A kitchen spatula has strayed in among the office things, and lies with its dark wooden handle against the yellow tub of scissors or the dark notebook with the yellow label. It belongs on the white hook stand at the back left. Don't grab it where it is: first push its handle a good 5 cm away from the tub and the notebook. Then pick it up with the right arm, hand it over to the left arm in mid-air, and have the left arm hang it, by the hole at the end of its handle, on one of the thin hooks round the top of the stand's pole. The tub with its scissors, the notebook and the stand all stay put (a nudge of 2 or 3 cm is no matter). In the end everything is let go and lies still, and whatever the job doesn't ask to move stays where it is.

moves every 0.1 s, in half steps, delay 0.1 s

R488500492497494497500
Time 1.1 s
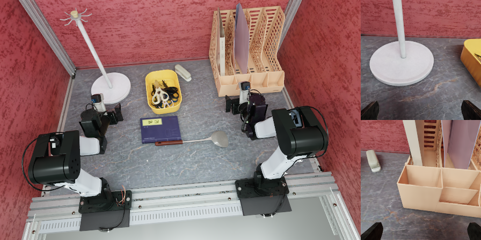C559 R555696404480532592598499522092 L415689386500531595600492502093

R478502483495486491500
R462502468488474485489
R442502456486462480489
R430508446481456477486
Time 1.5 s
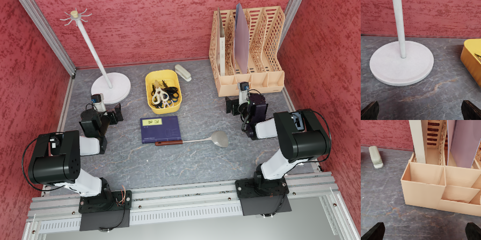C559 R553696402476535591596496527084 L415689386500531595600492502093

R426516441477452474492
R428522440475452473488
R430520441475452473492
R429518439475452473487
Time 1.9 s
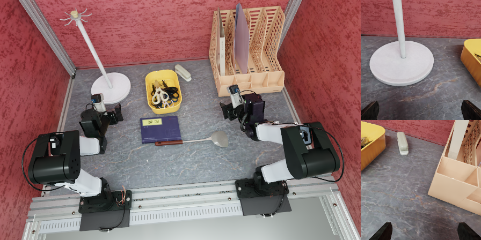C559 R543696393463546581588489547069 L415689386500531595600492502093

R431518437475452473491
R432518434475452473488
R435518433475452473492
R437516432475452473488
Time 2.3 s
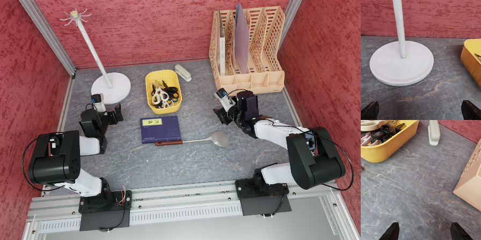C559 R532698385453559566573484566053 L415689386500531595600492502093

R439514431477452474491
R439512431477452474487
R440516429475452473492
R441518431473452474488
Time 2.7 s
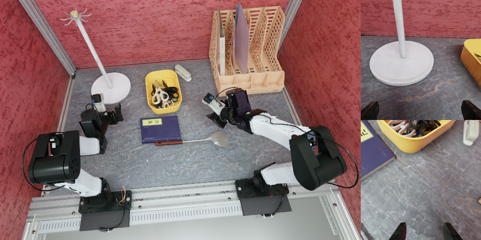C559 R523699376448570549555483582038 L415689386500531595600492502093

R444522427472452472492
R446522427472454472488
R447520424472454472491
R448518426472454472487
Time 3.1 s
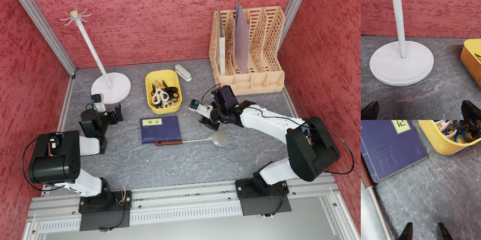C559 R513700367449581530533486593023 L415689386500531595600492502093

R456516429473456474492
R473514442478468481500
R479514446480472482494
R482512449481474484494
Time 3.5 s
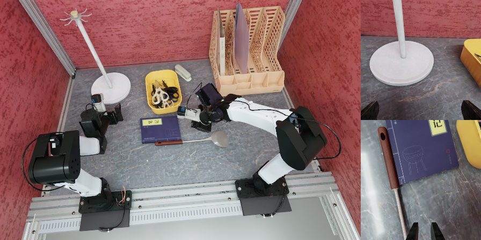C559 R505702360454588514514491599011 L415689386500531595600492502093

R478510453482474486500
R482508458482476488500
R489508461485482489500
R490506463486484491496
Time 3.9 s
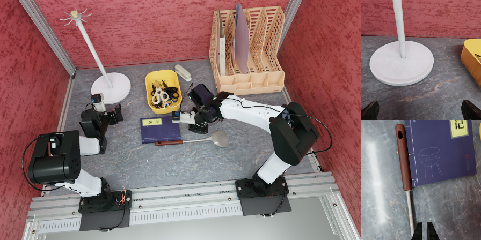C559 R502702355459591506503495600004 L415689386500531595600492502093

R489506466486484492500
R488506468486484492500
R488506468486484492500
R490504468486486492500
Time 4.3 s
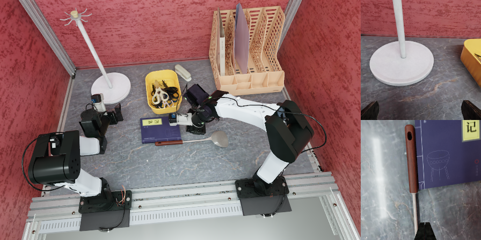C559 R500703353462592501498497600000 L415689386500531595600492502093

R495504470487488494500
R499504475488492496500
R502504478490494497500
R500504478490494497500
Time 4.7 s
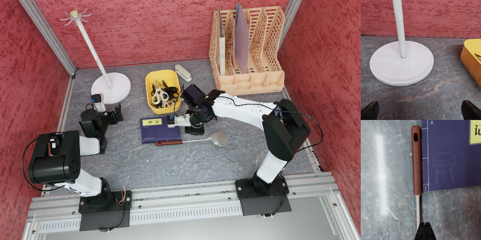C559 R500703352464593499495499600000 L415689386500531595600492502093

R500504478490494497500
R501504480490494497500
R500502483491494499500
R498500490494496500500
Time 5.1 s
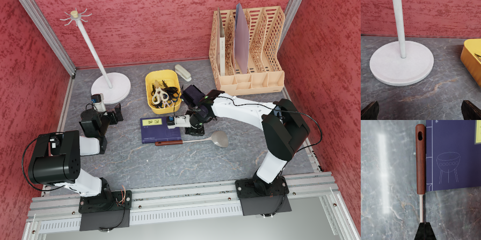C559 R500703350465593496493502600000 L415689386500531595600492502093

R500500494
hold
hold
hold
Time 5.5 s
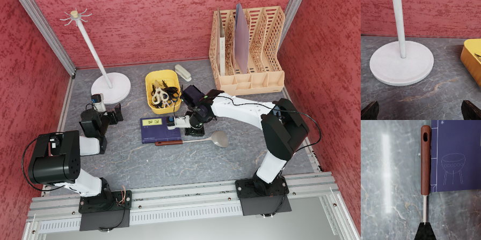C559 R500703349464593494492503600000 L415689386500531595600492502093

hold
R496514512
R494526524502502499500
R488552537
R483566545503504501500
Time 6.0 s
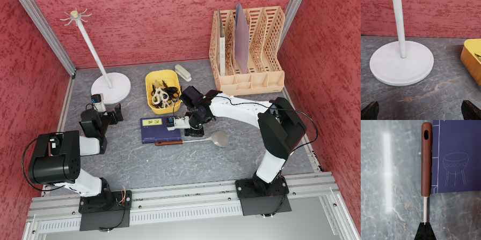C559 R499707349466594492491505599000 L415689386500531595600492502093

R481570540503504503500
R483566528506504504500
R485552517507502506500
R491544510506502504500
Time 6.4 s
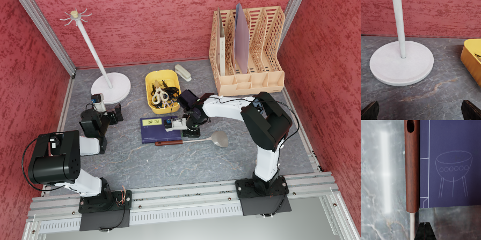C559 R497717353466594492492505600000 L415689386500531595600492502093

R493528498
R492518486
R497510465
R502506454
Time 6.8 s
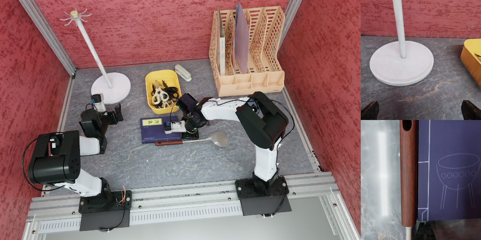C559 R495721353465593493491504599000 L415689386500531595600492502093

R506500448503506501500
R507490450505508502500
R511490451504508500500
R514492452504510500500
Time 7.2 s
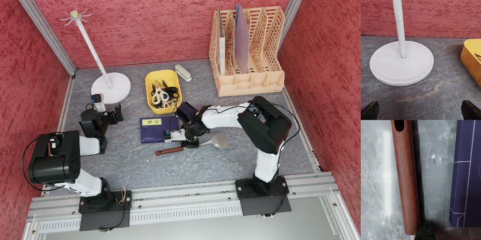C559 R495722343465593491489505599000 L415689386500531595600492502093

R516492453504510500500
R518494452504510500500
R511480479506506498500
R503468503507502495500
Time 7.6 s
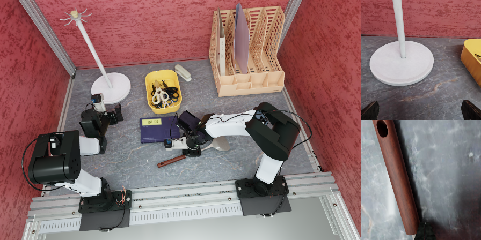C559 R497722334465593491489506599000 L415689386500531595600492502093

R504452516510490487514
R505440513512478480507
R514448503513468473520
R528464489512462465513
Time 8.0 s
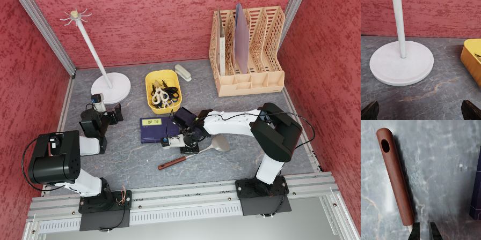C559 R494714335468594492483503598011 L415689386500531595600492502093

R540484480510462460531
R545494478511460455522
R540500487509472467512
R535502495508484476500
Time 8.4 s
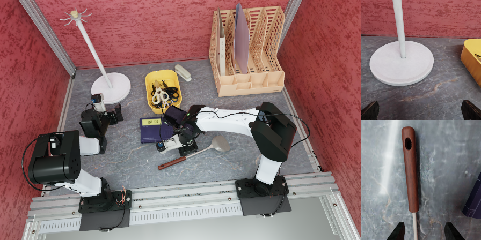C559 R496709332482598491464502593043 L415689386500531595600492502093

R531504503505494485500
R522504507505498490500
R516504507505500492500
R514502508506500493500
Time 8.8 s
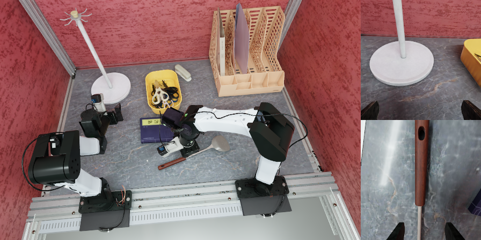C559 R498709331488599491459503591043 L415689386500531595600492502093

R511502506504500494500
R506502504
R503502503
hold
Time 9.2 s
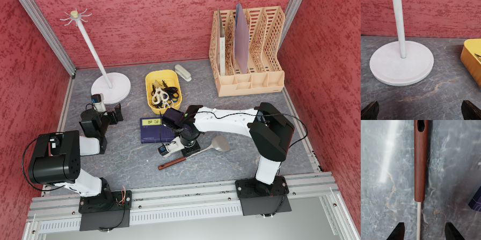C559 R500710332491599493459503591043 L415689386500531595600492502093

hold
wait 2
R494512496501502497500
R490526491503504492500
R482550481507506484500
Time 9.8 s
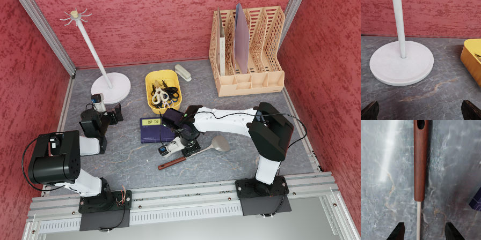C559 R500711332493599493459503591043 L415689386500531595600492502093

R474564476512510480500
R477558485510510487500
R484544498509510495500
R490526508507510502500
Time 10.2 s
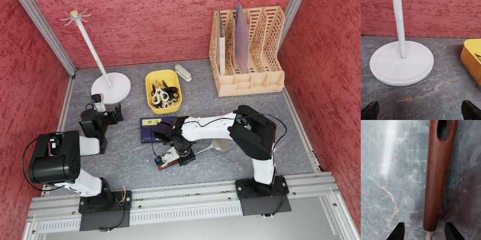C559 R498721328504600496459505591043 L415689386500531595600492502093

R495520508506508504500
R500516504503508503500
R504514500502506499500
R506512500
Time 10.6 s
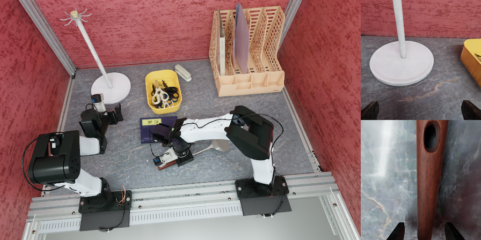C559 R497722329502600498460502592043 L415689386500531595600492502093

R506512500
R506510500
R506508500500506500493
R506508500500504500493
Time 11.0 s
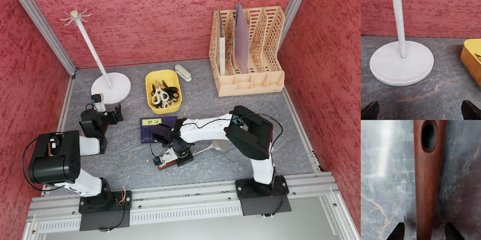C559 R497723329502600498461502592042 L415689386500531595600492502093

R506506498500504500495
hold
hold
hold
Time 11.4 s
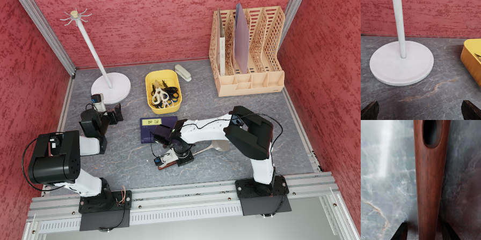C559 R498724329502600498463502593037 L415689386500531595600492502093

R498498501500500500464
R498498501500498500464
R500498500500498500485
R500498500500498500486
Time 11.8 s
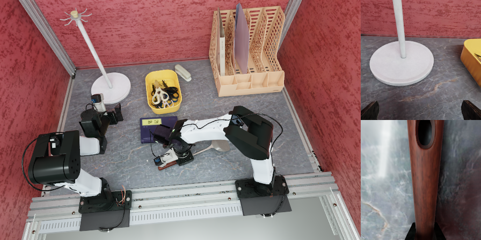C559 R497724329502600499463502593015 L415689386500531595600492502093

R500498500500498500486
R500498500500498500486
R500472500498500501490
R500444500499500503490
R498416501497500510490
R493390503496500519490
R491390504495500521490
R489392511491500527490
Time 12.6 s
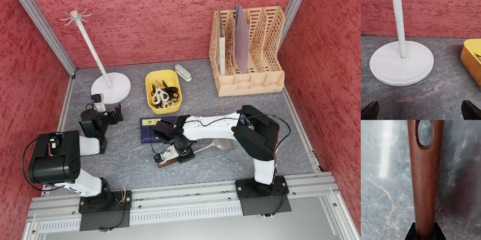C559 R498715330500600498464501593011 L415689386500531595600492502093

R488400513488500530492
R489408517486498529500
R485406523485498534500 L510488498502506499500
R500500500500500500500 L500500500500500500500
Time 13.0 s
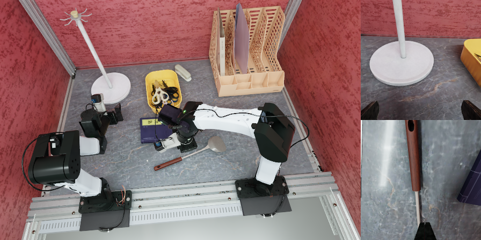C559 R496700335485599495467500594000 L415689386500531595600492502093

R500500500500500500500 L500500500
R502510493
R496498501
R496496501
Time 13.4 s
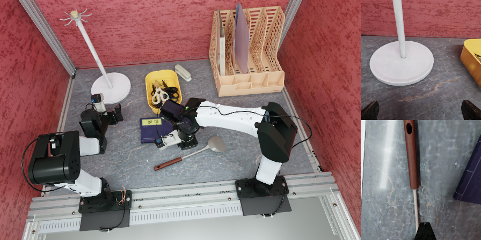C559 R496700334486599495467500594000 L415689386500532595600492502093

R496496501
R492506497501500497514
R487514490502498493511
R480530482505498485527
R473542474505496479518
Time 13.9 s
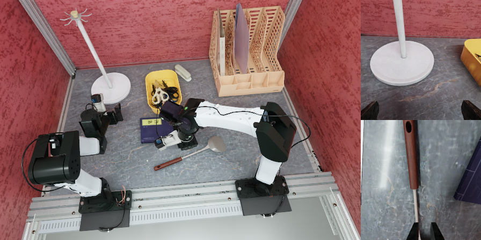C559 R496702334488599495467501594016 L415689386500532595600493503093

R473546474505496481524
R480542482506498483514
R488534492506502489507
R486522497506502493500
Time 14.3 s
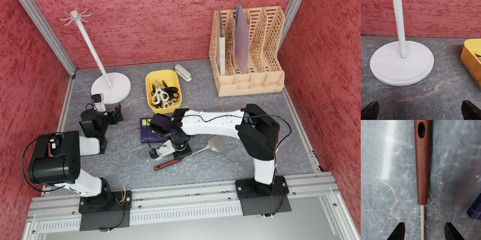C559 R494710329499600496463504593042 L415689386500532595600493503093

R485518501
R485516501
R486518503
R489520500
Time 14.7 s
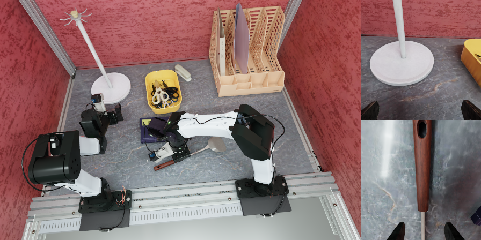C559 R494713329502600497464503593042 L415689386500531595600493503093

R493524498
R497526497
R499524496
R498518494
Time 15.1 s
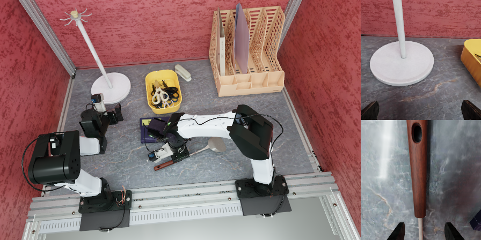C559 R493715330501600498464502593042 L415689386500531595600493503093

R498512494
R499510496
R500510496
R500510496
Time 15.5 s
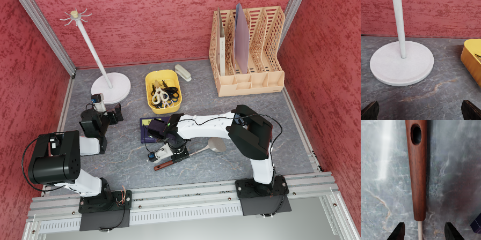C559 R492716330500600498464502593042 L415689386500531595600493503093

R500510496
R501506497
hold
hold
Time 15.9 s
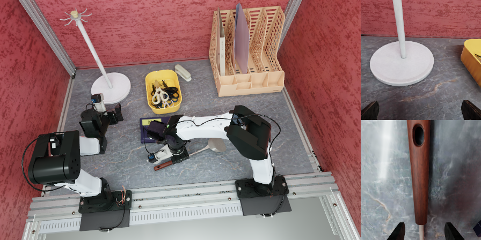C559 R492717329501600498464502593042 L415689386500531595600493503093

hold
R499506498
R501512497
R501512497
R500514496
R497516497
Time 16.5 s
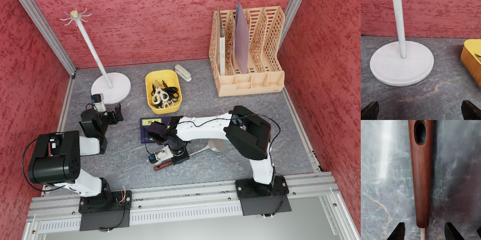C559 R493718329501600498464502593042 L415689386500531595600493503093

R497514497
R497516499
R498516501
R498514501
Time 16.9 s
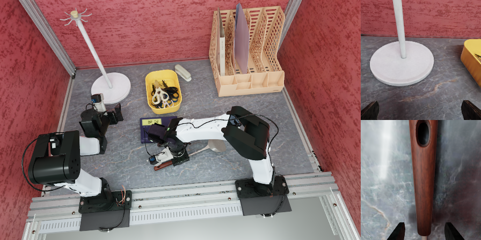C559 R493721328502600498464502593042 L415689386500531595600493503093

R496512501
R496510501
R498508501
R498510501
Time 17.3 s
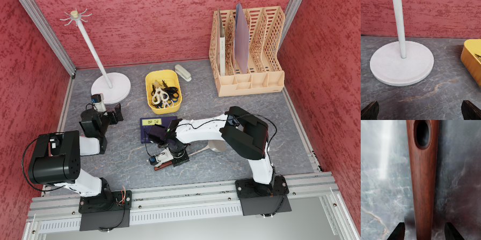C559 R493723328501600498464502593042 L415689386500531595600493503093

R500508500
R498510501
R500508500
R498510501
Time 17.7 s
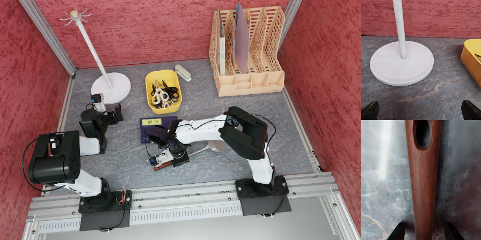C559 R493724328501600498464502593042 L415689386500531595600493503093

R500500500
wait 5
R500500500500500500460
R500500500500500500460
R500500500500500500479
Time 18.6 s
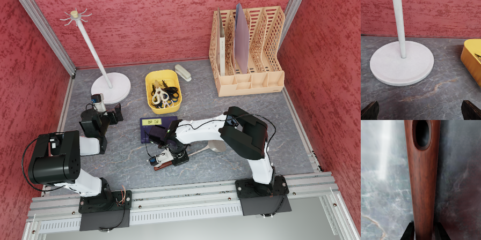C559 R493724329501600498464502593015 L415689386500531595600493503093

R500500500500500500486
R500500500500500500486
R500500500500500500486
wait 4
R500490500
R500480500
R500464500
R500446500499500503490
R496416501497500510490
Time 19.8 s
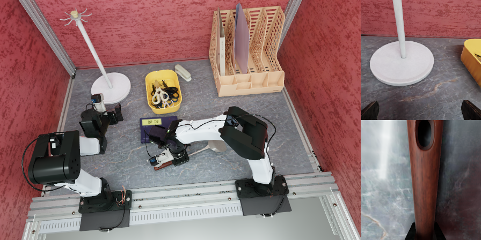C559 R493723328502600498464503593015 L415689386500531595600493503093

R491392505496502519490
R490384506496502523490
R486380514493502531490
R490384523491502531490
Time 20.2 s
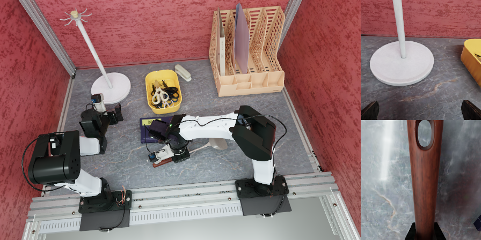C559 R492713329497600497465501594015 L415689386500531595600493503093

R492392524489500532490
R488390530489498538490 L510490498502508499500
R484386530489496543490 L518478495504514499500
R482390531489496543490 L521472494504516499500
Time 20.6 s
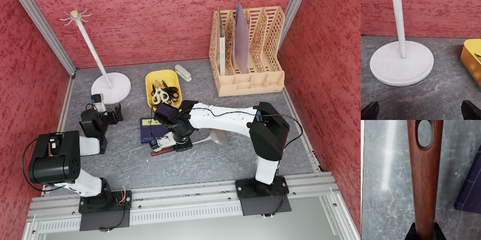C559 R492701334484599493469502595015 L415689386501531595600492502093

R478380536489496549490 L541446489507530497493
R476372539487494556490 L557426487509542496493
R476366544487496561490 L571414483509552496491
R474364544487496565490 L573408485511556496495
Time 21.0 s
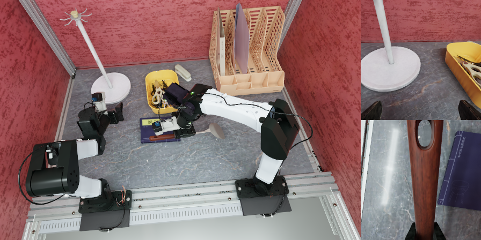C559 R490689342466593488472502596015 L421682384514527595599490488085

R472368539487494567490 L575410484509558496493
R472372532488492569490 L576414479507558497495
R470374533489492571490 L577414477507558497492
R469370536492494574490 L578410474509558496495
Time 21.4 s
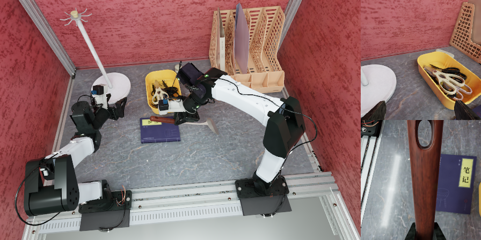C559 R488677350445582482476506597015 L431668383539521590592489463076

R468370538495494575490 L577410472509560496493
R469372538495496577490 L578408470511560496495
R471376535496496574490 L576408469511558496492
R474382533496496572490 L575410467511556496495
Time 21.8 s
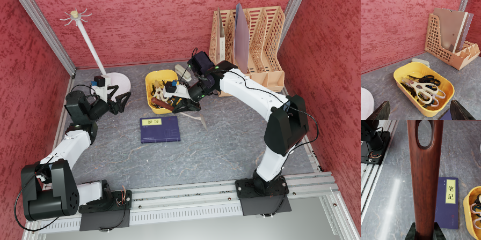C559 R485667358425563479478506597015 L440656381561515578580490440067

R479398519497494559490 L561430470507546497500
R484398519497494559490 L558434471507544497495
R485396523497496559490 L556438472506546498495
R490404519499496554490 L549444477506540498500
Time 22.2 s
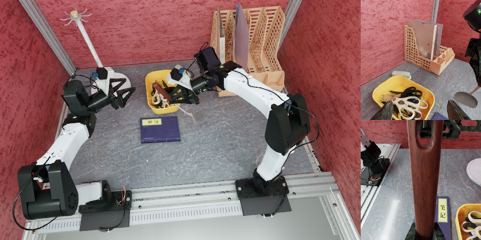C559 R482659363412543479480507598015 L449644378577510564564492424061

R492396523502496555490 L550436474507542497495
R492386524503496559490 L553434471507544497495
R495390519506494554490 L546440476506538498500
R499396513509494546490 L542442475506536498495
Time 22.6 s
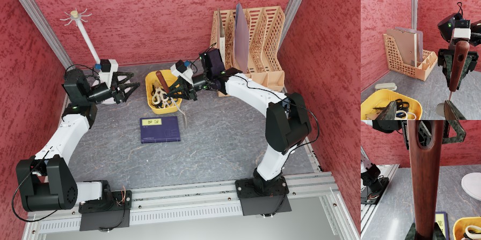C559 R480654369404522481483512598015 L458634376589505546546495412055

R500402506513492540490 L536450476503532497495
R503418503513492534490 L534454478503530497500
R505432502513494527490 L531458480503528497500
R506442504512496521490 L523464482501522497500
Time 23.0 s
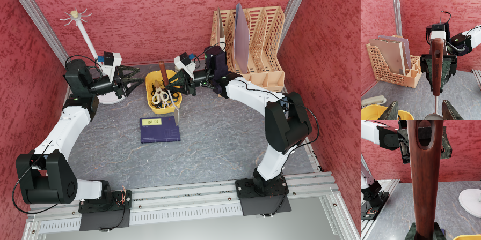C559 R479646371402510480481510598015 L462629375593503535535497407050

R507454502511496517490 L518466485502518499500
R506464500511496513490 L514468486502516499500
R507470497511496511490 L514470486502516499500
R506472500512496508490 L513474489501514497500
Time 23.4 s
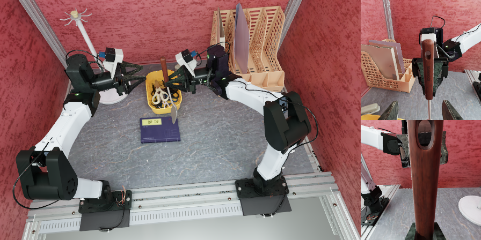C559 R479643371402505480480509598015 L465625374596502528528499404050

R506474500511498506490 L513476489499514498500
R506476500511498506490 L513474489501514497500
R504480499508498505490 L509472490502510499500
R501482497508500503490 L505476492502508499500
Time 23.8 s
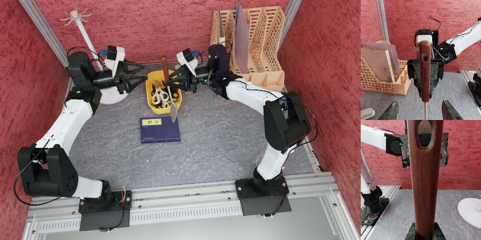C559 R479641371402503479479506598015 L467624373597501523523498403050

R500486500 L502480493502506499500
R500488500 L502486493
R500488500 L502488493
R500490500 L500486496
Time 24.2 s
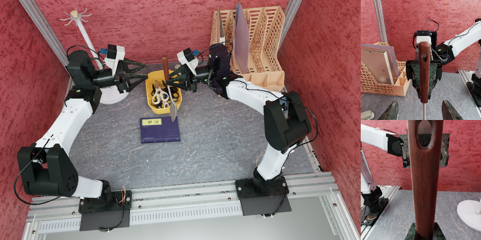C559 R479640371402503478479504598015 L467623373598501522522498402050

R500494500 L500488496
R499496498 L501490497
R501496497
R502496499
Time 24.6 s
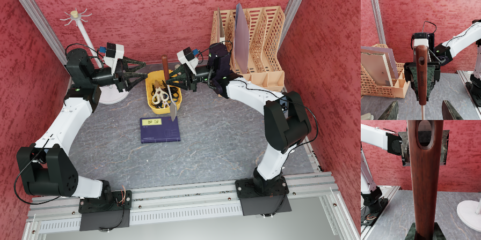C559 R479640371402503478479504598015 L468621372598501520520499402050

R502494499
R499496498
R499498498
hold
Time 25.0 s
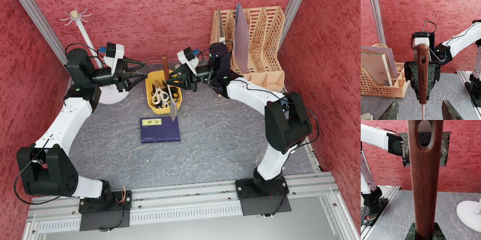C559 R480639371402503478479504598015 L468621372598501520520499402050

hold
hold
L520502501
L542504503
L557506508
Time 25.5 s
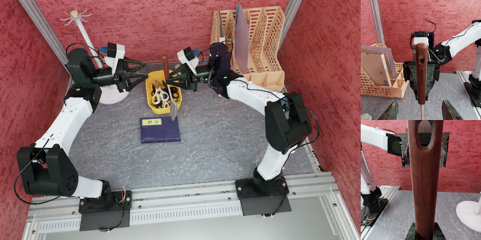C559 R479639371402503479479503598015 L471621371598501518518498402050

L555504515
L544502519502492499500
L533500519504490499500
L526498518504490499500
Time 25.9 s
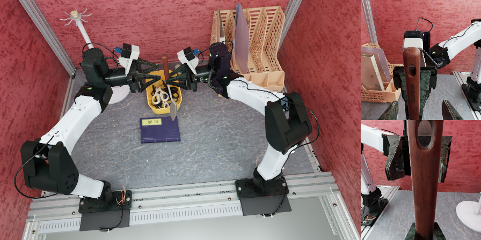C559 R479639371402503479479503598015 L479623372599501516516497401050

L517494515506492500500
L514492514506492500500
L511492513506494500500
L515496511504494499500
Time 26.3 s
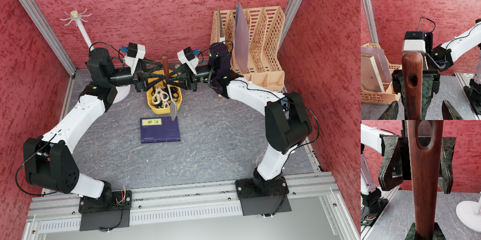C559 R479639371402503479479503598015 L483623373598501517517497402050

L513498512504494499500
L511498513504494499500
L511494513506494500500
L506492510506496500494
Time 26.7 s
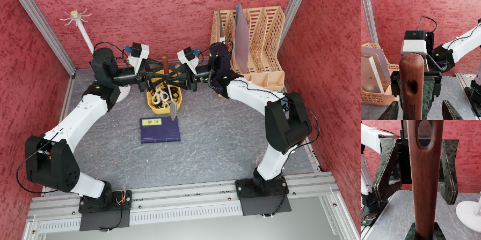C559 R479639371402503479479503598015 L485623373598502518518496402050

L503492507506496500494
L498496507504496500500
L498498507
L498498507504496499500
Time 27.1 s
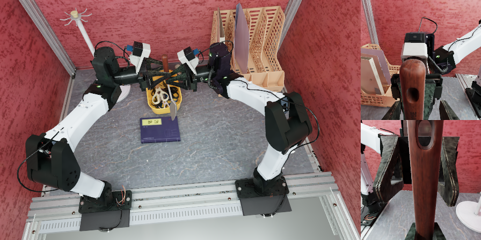C559 R479639371402503479479503598015 L486622374598502518518497402045

L498498507504496499500
L500500504504496499495
L500500504504498499495
hold
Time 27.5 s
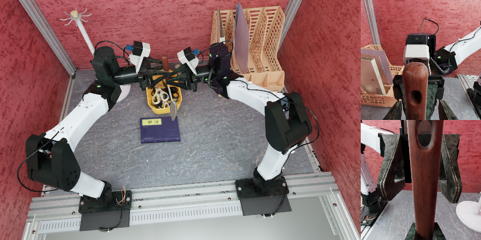C559 R479640371402503479479503598015 L486622374598501519519498402042

hold
L500506500
L500506500
L500508500498500501460
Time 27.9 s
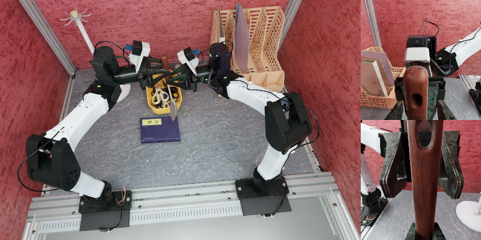C559 R479640371402503479479503598015 L486621375598500520520500402040

L500508500496500501460
L499506498498500501483
L499506498496500501484
L499506498496500501484
L499504498496500501484
L499504498
L499504498
L499504498
L499504498
L499504498
L499504498
hold
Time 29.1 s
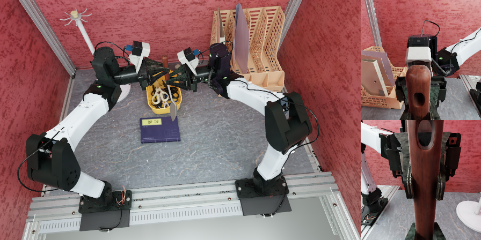C559 R480640371402503479479503598015 L486622375598500520520499402017

hold
hold
hold
hold
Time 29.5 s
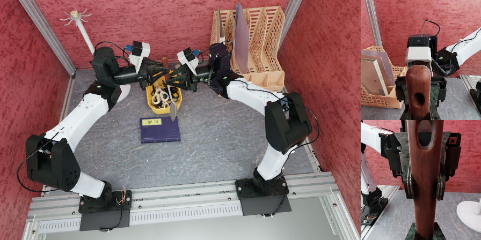C559 R479640371402503478478503598015 L486622375598500520520499402017

R501498502500500500528
R501498502500500500528
R501496502501500502523
L500480500512500498490
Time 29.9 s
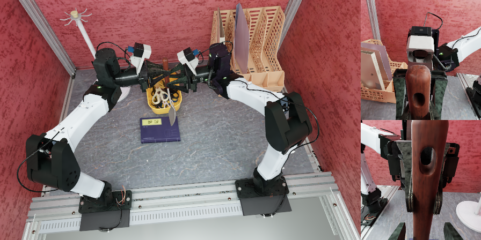C559 R479640371402503479479503598041 L486625375598504520521493402017

L501472502516500496490
L501472502516500496490
R523506504 L480472497516500496490
R546510508 L458476492514500497490
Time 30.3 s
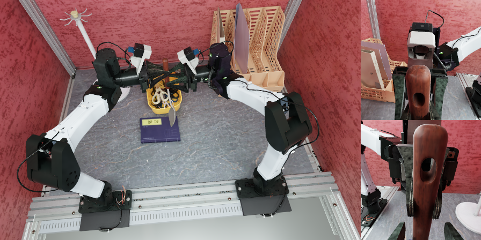C559 R480639371402502479479502598041 L486625375598504520521493402017

R572512513 L447480501512492498490
R584518506 L439484513508482499490
R584522500496492500500 L446486516508478499490
R578524496496490500500 L451488534506466500490
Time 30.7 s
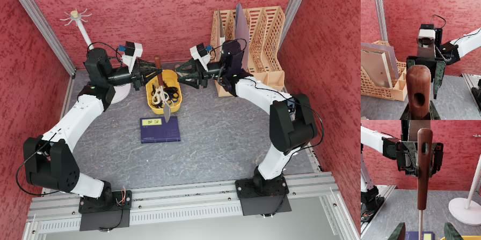C559 R491639376401502483483502599041 L478624377597502526526496403017

R573524493496488500500 L451492551504456500490
R545520489496488500500 L445492564504446500490
R521516483496488500500 L439492569504442500490
R505514481496490500500 L432492567504440500490
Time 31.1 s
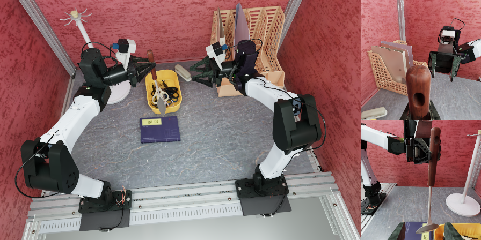C559 R502640379401501483483501599041 L472624384590502543543497410017

R499516481496492500500 L426492565504438500490
R499518485495494498500 L419492561504436500490
R498516488495494498500 L415490558504436500490
R498514490495494498500 L409488554504436500490
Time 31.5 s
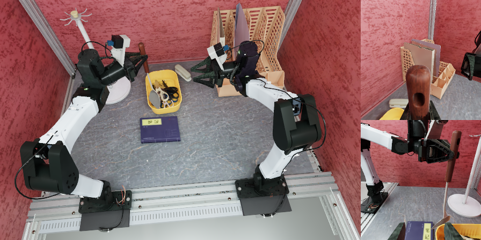C559 R502640377402501481481502598041 L464625394575503567567497425017

R497510493 L406488551504436500490
R498508494 L401488544504436500490
R497506499 L397488540505436502490
R500504500 L394488532505436502490
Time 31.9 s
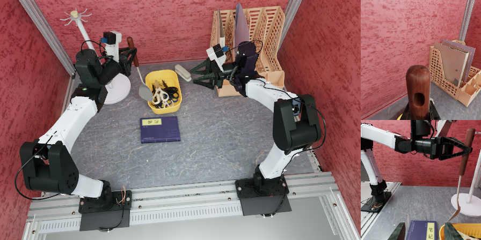C559 R502641376402501479479504598041 L452625402552504585585498448017

L393488528505436502490
L390488521504436500490
L389488517503436501490
L387488512503436501490
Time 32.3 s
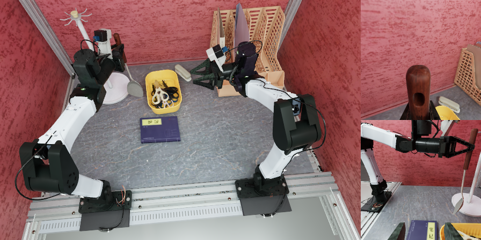C559 R502641376402501479479504598041 L439625407526504596597499474017

L391488506503440501490
L415486501504454500490
L426484496505460502490
L436484495505464502490
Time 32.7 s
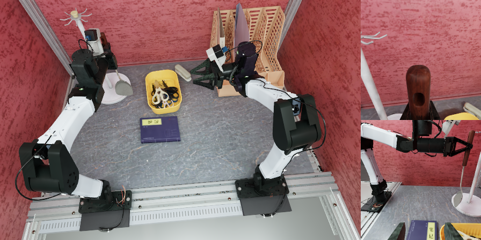C559 R502641376402501479479504598041 L426626409499505600600500501017

L440484495505466502490
L445484496504470500490
L451484495504474500490
L458484497504478500490
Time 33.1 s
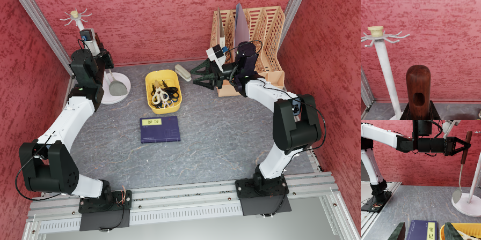C559 R502641376402501479479504598041 L420626408486505599599501514017

L463484497504480500490
L464484497504482500490
L464484497504482500490
L465484498504482500490
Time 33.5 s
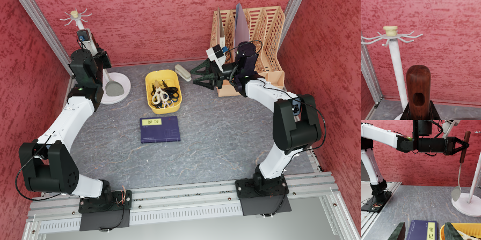C559 R502641376402501479479504598041 L417626408480505598598501520017

L474484499504486500490
L478484500504490500490
L483482500506494500490
L485482501506494500490
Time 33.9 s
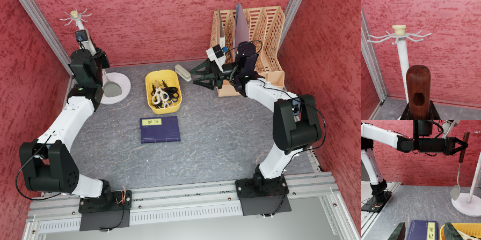C559 R502641376402501479479504598041 L415626408475505597597501525017

L487482501506496500490
L489482500506496500490
L492482501506496500490
L494482500506498500490
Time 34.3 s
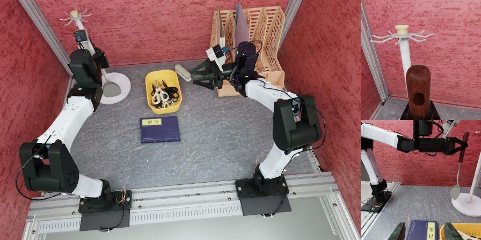C559 R502641376402501479479504598041 L414626408474505596597501526017

L496484501
L498490501
L500494500
hold
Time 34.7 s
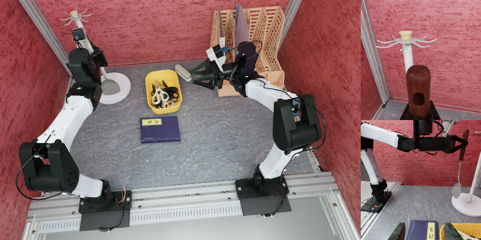C559 R502641376402501479479504598041 L413624408473503596596501527017

hold
hold
L487490511
L470478522
L463476527
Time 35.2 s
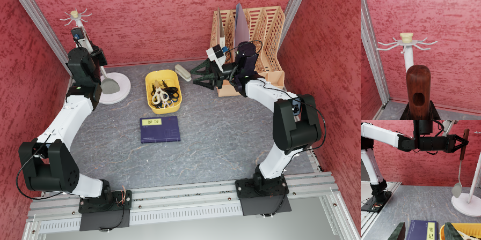C559 R502641376402501479479503598041 L412622408472502596596500528017

L473488523496500500490
L486504518492504501490
L496514517489506500490
L495518515489504500490
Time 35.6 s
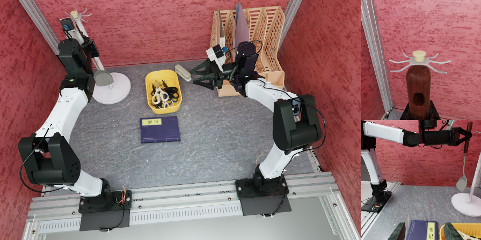C559 R502641376402501479479503598041 L406617412470499596596500530017

L497518514489504500490
L498520516491504499490
L498522516492504501490
L496524517492504501490
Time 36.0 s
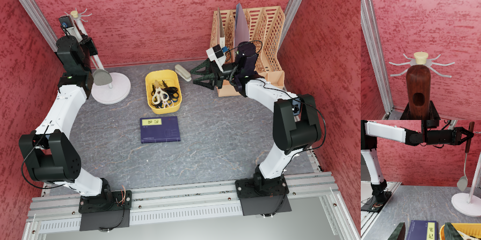C559 R502641376402501479479503598041 L404617414470500596596500530017

L500520511494504500490
L503514507494504500490
L505508502
L505506502
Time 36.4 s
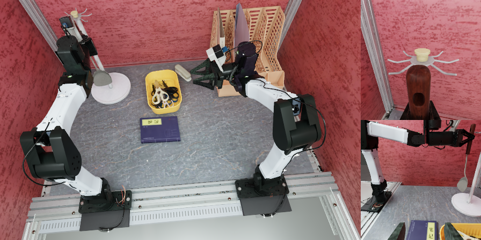C559 R502641376402501479479503598041 L403618416470501596596500530017

L505510502496504500490
L505514502494504500490
L504514500496502500490
L503512501
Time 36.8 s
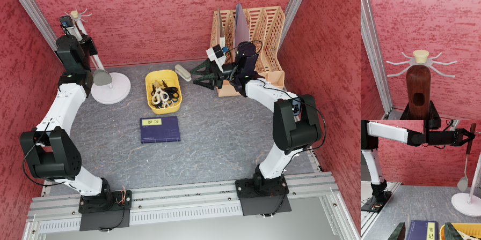C559 R502641376402501479479503598041 L404618416472501596596500528017

L502510499
L500508500
L500508500
L500508500
L500508500
L500506500
L500506500
L500506500
L500508500
L500504500
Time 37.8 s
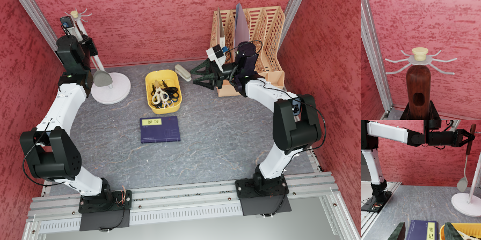C559 R502641376402501479479503598041 L404619416472502596596501528017

hold
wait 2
L500498504
L499500509
L498500507
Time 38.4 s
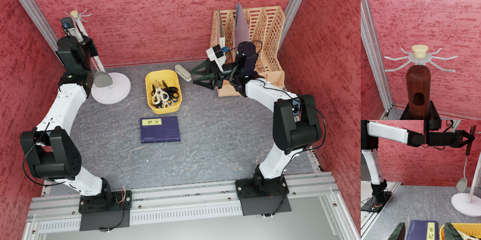C559 R502641376402501479479503598041 L404620416472503596596501528017

L498496505
L499488503
L500486500
L500486500
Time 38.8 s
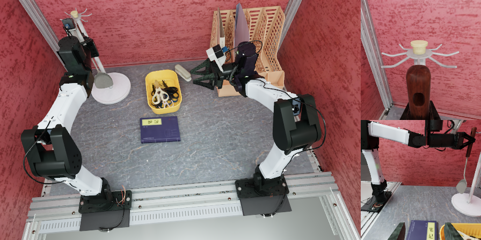C559 R502641376402501479479503598041 L404622417472504596596501528017

L500486500
L500486500
L498486501
L500486500
L500486500
L500488500
L500490500
L500494500
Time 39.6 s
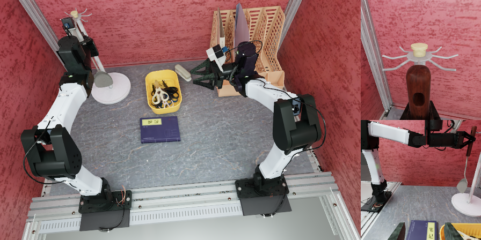C559 R502641376402501479479503598041 L404620417472503596596501528017

hold
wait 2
L499500503
L497500503
L495502508
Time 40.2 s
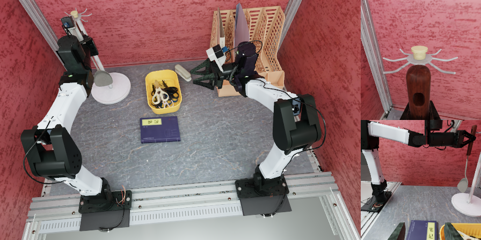C559 R502641376402501479479503598041 L404620417472502596596500528017

L494506513
L492508518
L491508521
L490506519
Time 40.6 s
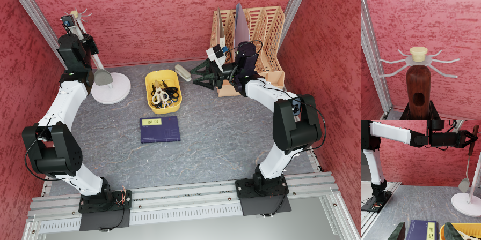C559 R502641376402501479479503598041 L403620419472503596596501528017

L492504518
L494502513
L496502512
L496502512
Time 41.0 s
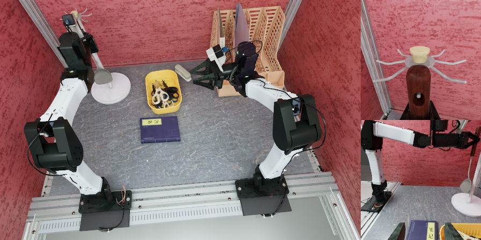C559 R502641376402501479479503598041 L402621422471503596596501529017

L496502512
L497504510
L498506505
L499506503
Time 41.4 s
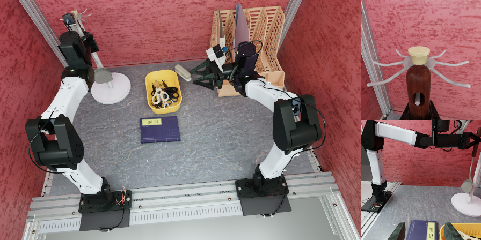C559 R502641376402501479479503598041 L402622424471503596596501529017

hold
L498504501
L498506501
L498506501
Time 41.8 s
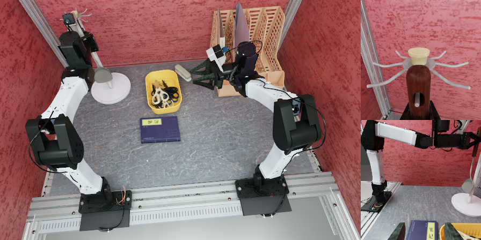C559 R502641376402501479479503598041 L402621424471502596596500529017

L498508501
L500508500
L500508500
L500508500
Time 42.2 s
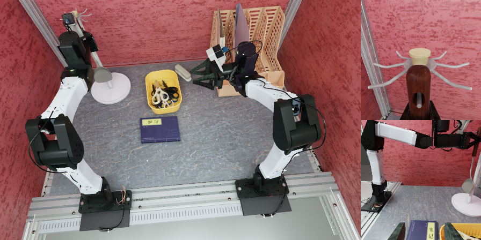C559 R502641376402501479479503598041 L402621424472502596596500528017

L500508500
L500508500
L500508500
L500508500
L500508500
L500504500
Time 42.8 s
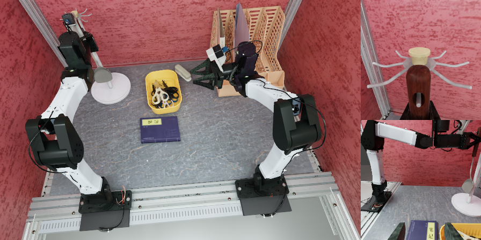C559 R502641376402501479479503598041 L402622424472502596596500528017

hold
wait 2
L500500500498500501523
L500500500498500501523
L500500500498500501520
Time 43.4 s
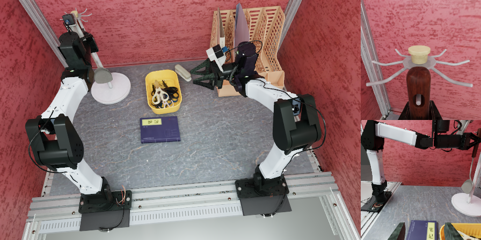C559 R502641376402501479479503598042 L402622424472502596596500528029

hold
L500504500
L500504500
L504504483
L510504464
L516504442
L521496427
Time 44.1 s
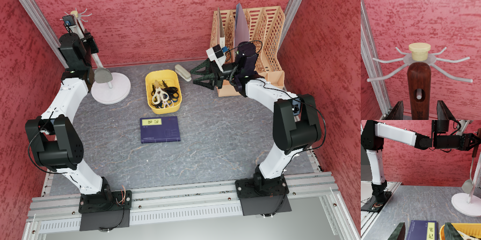C559 R502641376402501479479503598042 L402624422472504596596501528039

L521484427
L519484437
L517496455
L514504465
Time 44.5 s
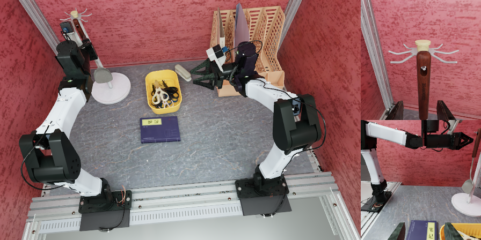C559 R502641376402501479479503598042 L404621413472502596596500528039

L512508470
L512506470
L511502468
L511500468
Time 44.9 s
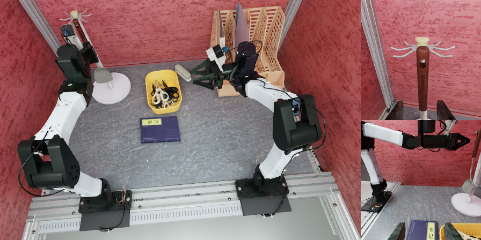C559 R502641376402501479479503598042 L405622409472502596596501528039

L512502470
L511504472
L508506477
L506508483
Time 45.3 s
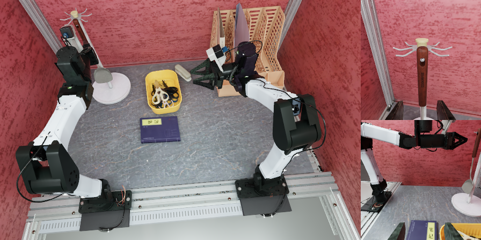C559 R502641376402501479479503598042 L406621407472502596596500528039

L505508485
L506508487
L506508487
L506506487
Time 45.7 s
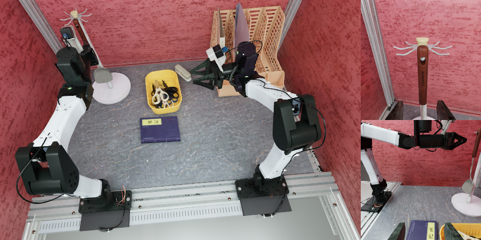C559 R502641376402501479479503598042 L406621406472502596596500528039

L505504490
L502500495
hold
L500504500
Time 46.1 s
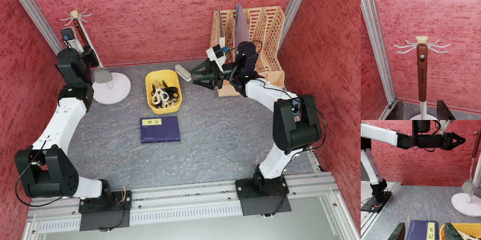C559 R502641376402501479479503598042 L406621405472503596596501528039

hold
hold
hold
hold
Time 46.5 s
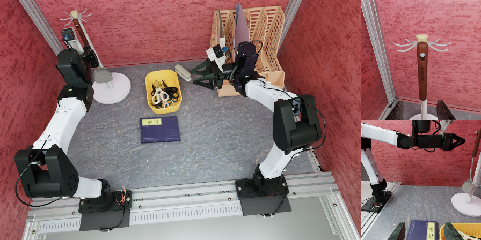C559 R502641376402501479479503598042 L406622405471503596596501529039

hold
hold
hold
hold
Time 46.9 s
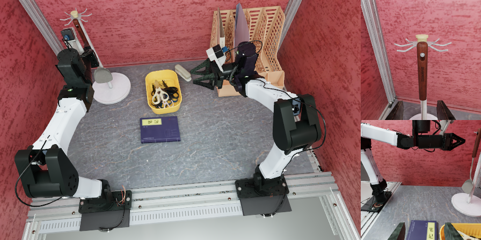C559 R502641376402501479479503598042 L406622405471503596596501529039

hold
hold
hold
hold
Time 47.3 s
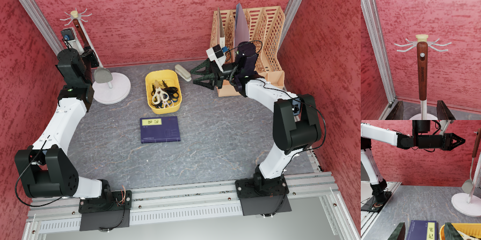C559 R502641376402501479479503598042 L406622405471503596596501529039

hold
hold
hold
hold
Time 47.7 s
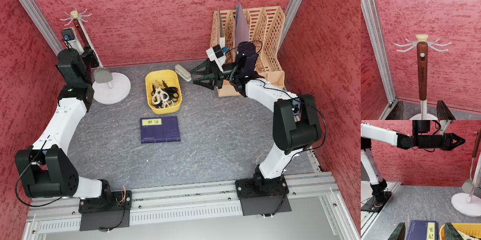C559 R502641376402501479479503598042 L406622405471503596596501529039

done
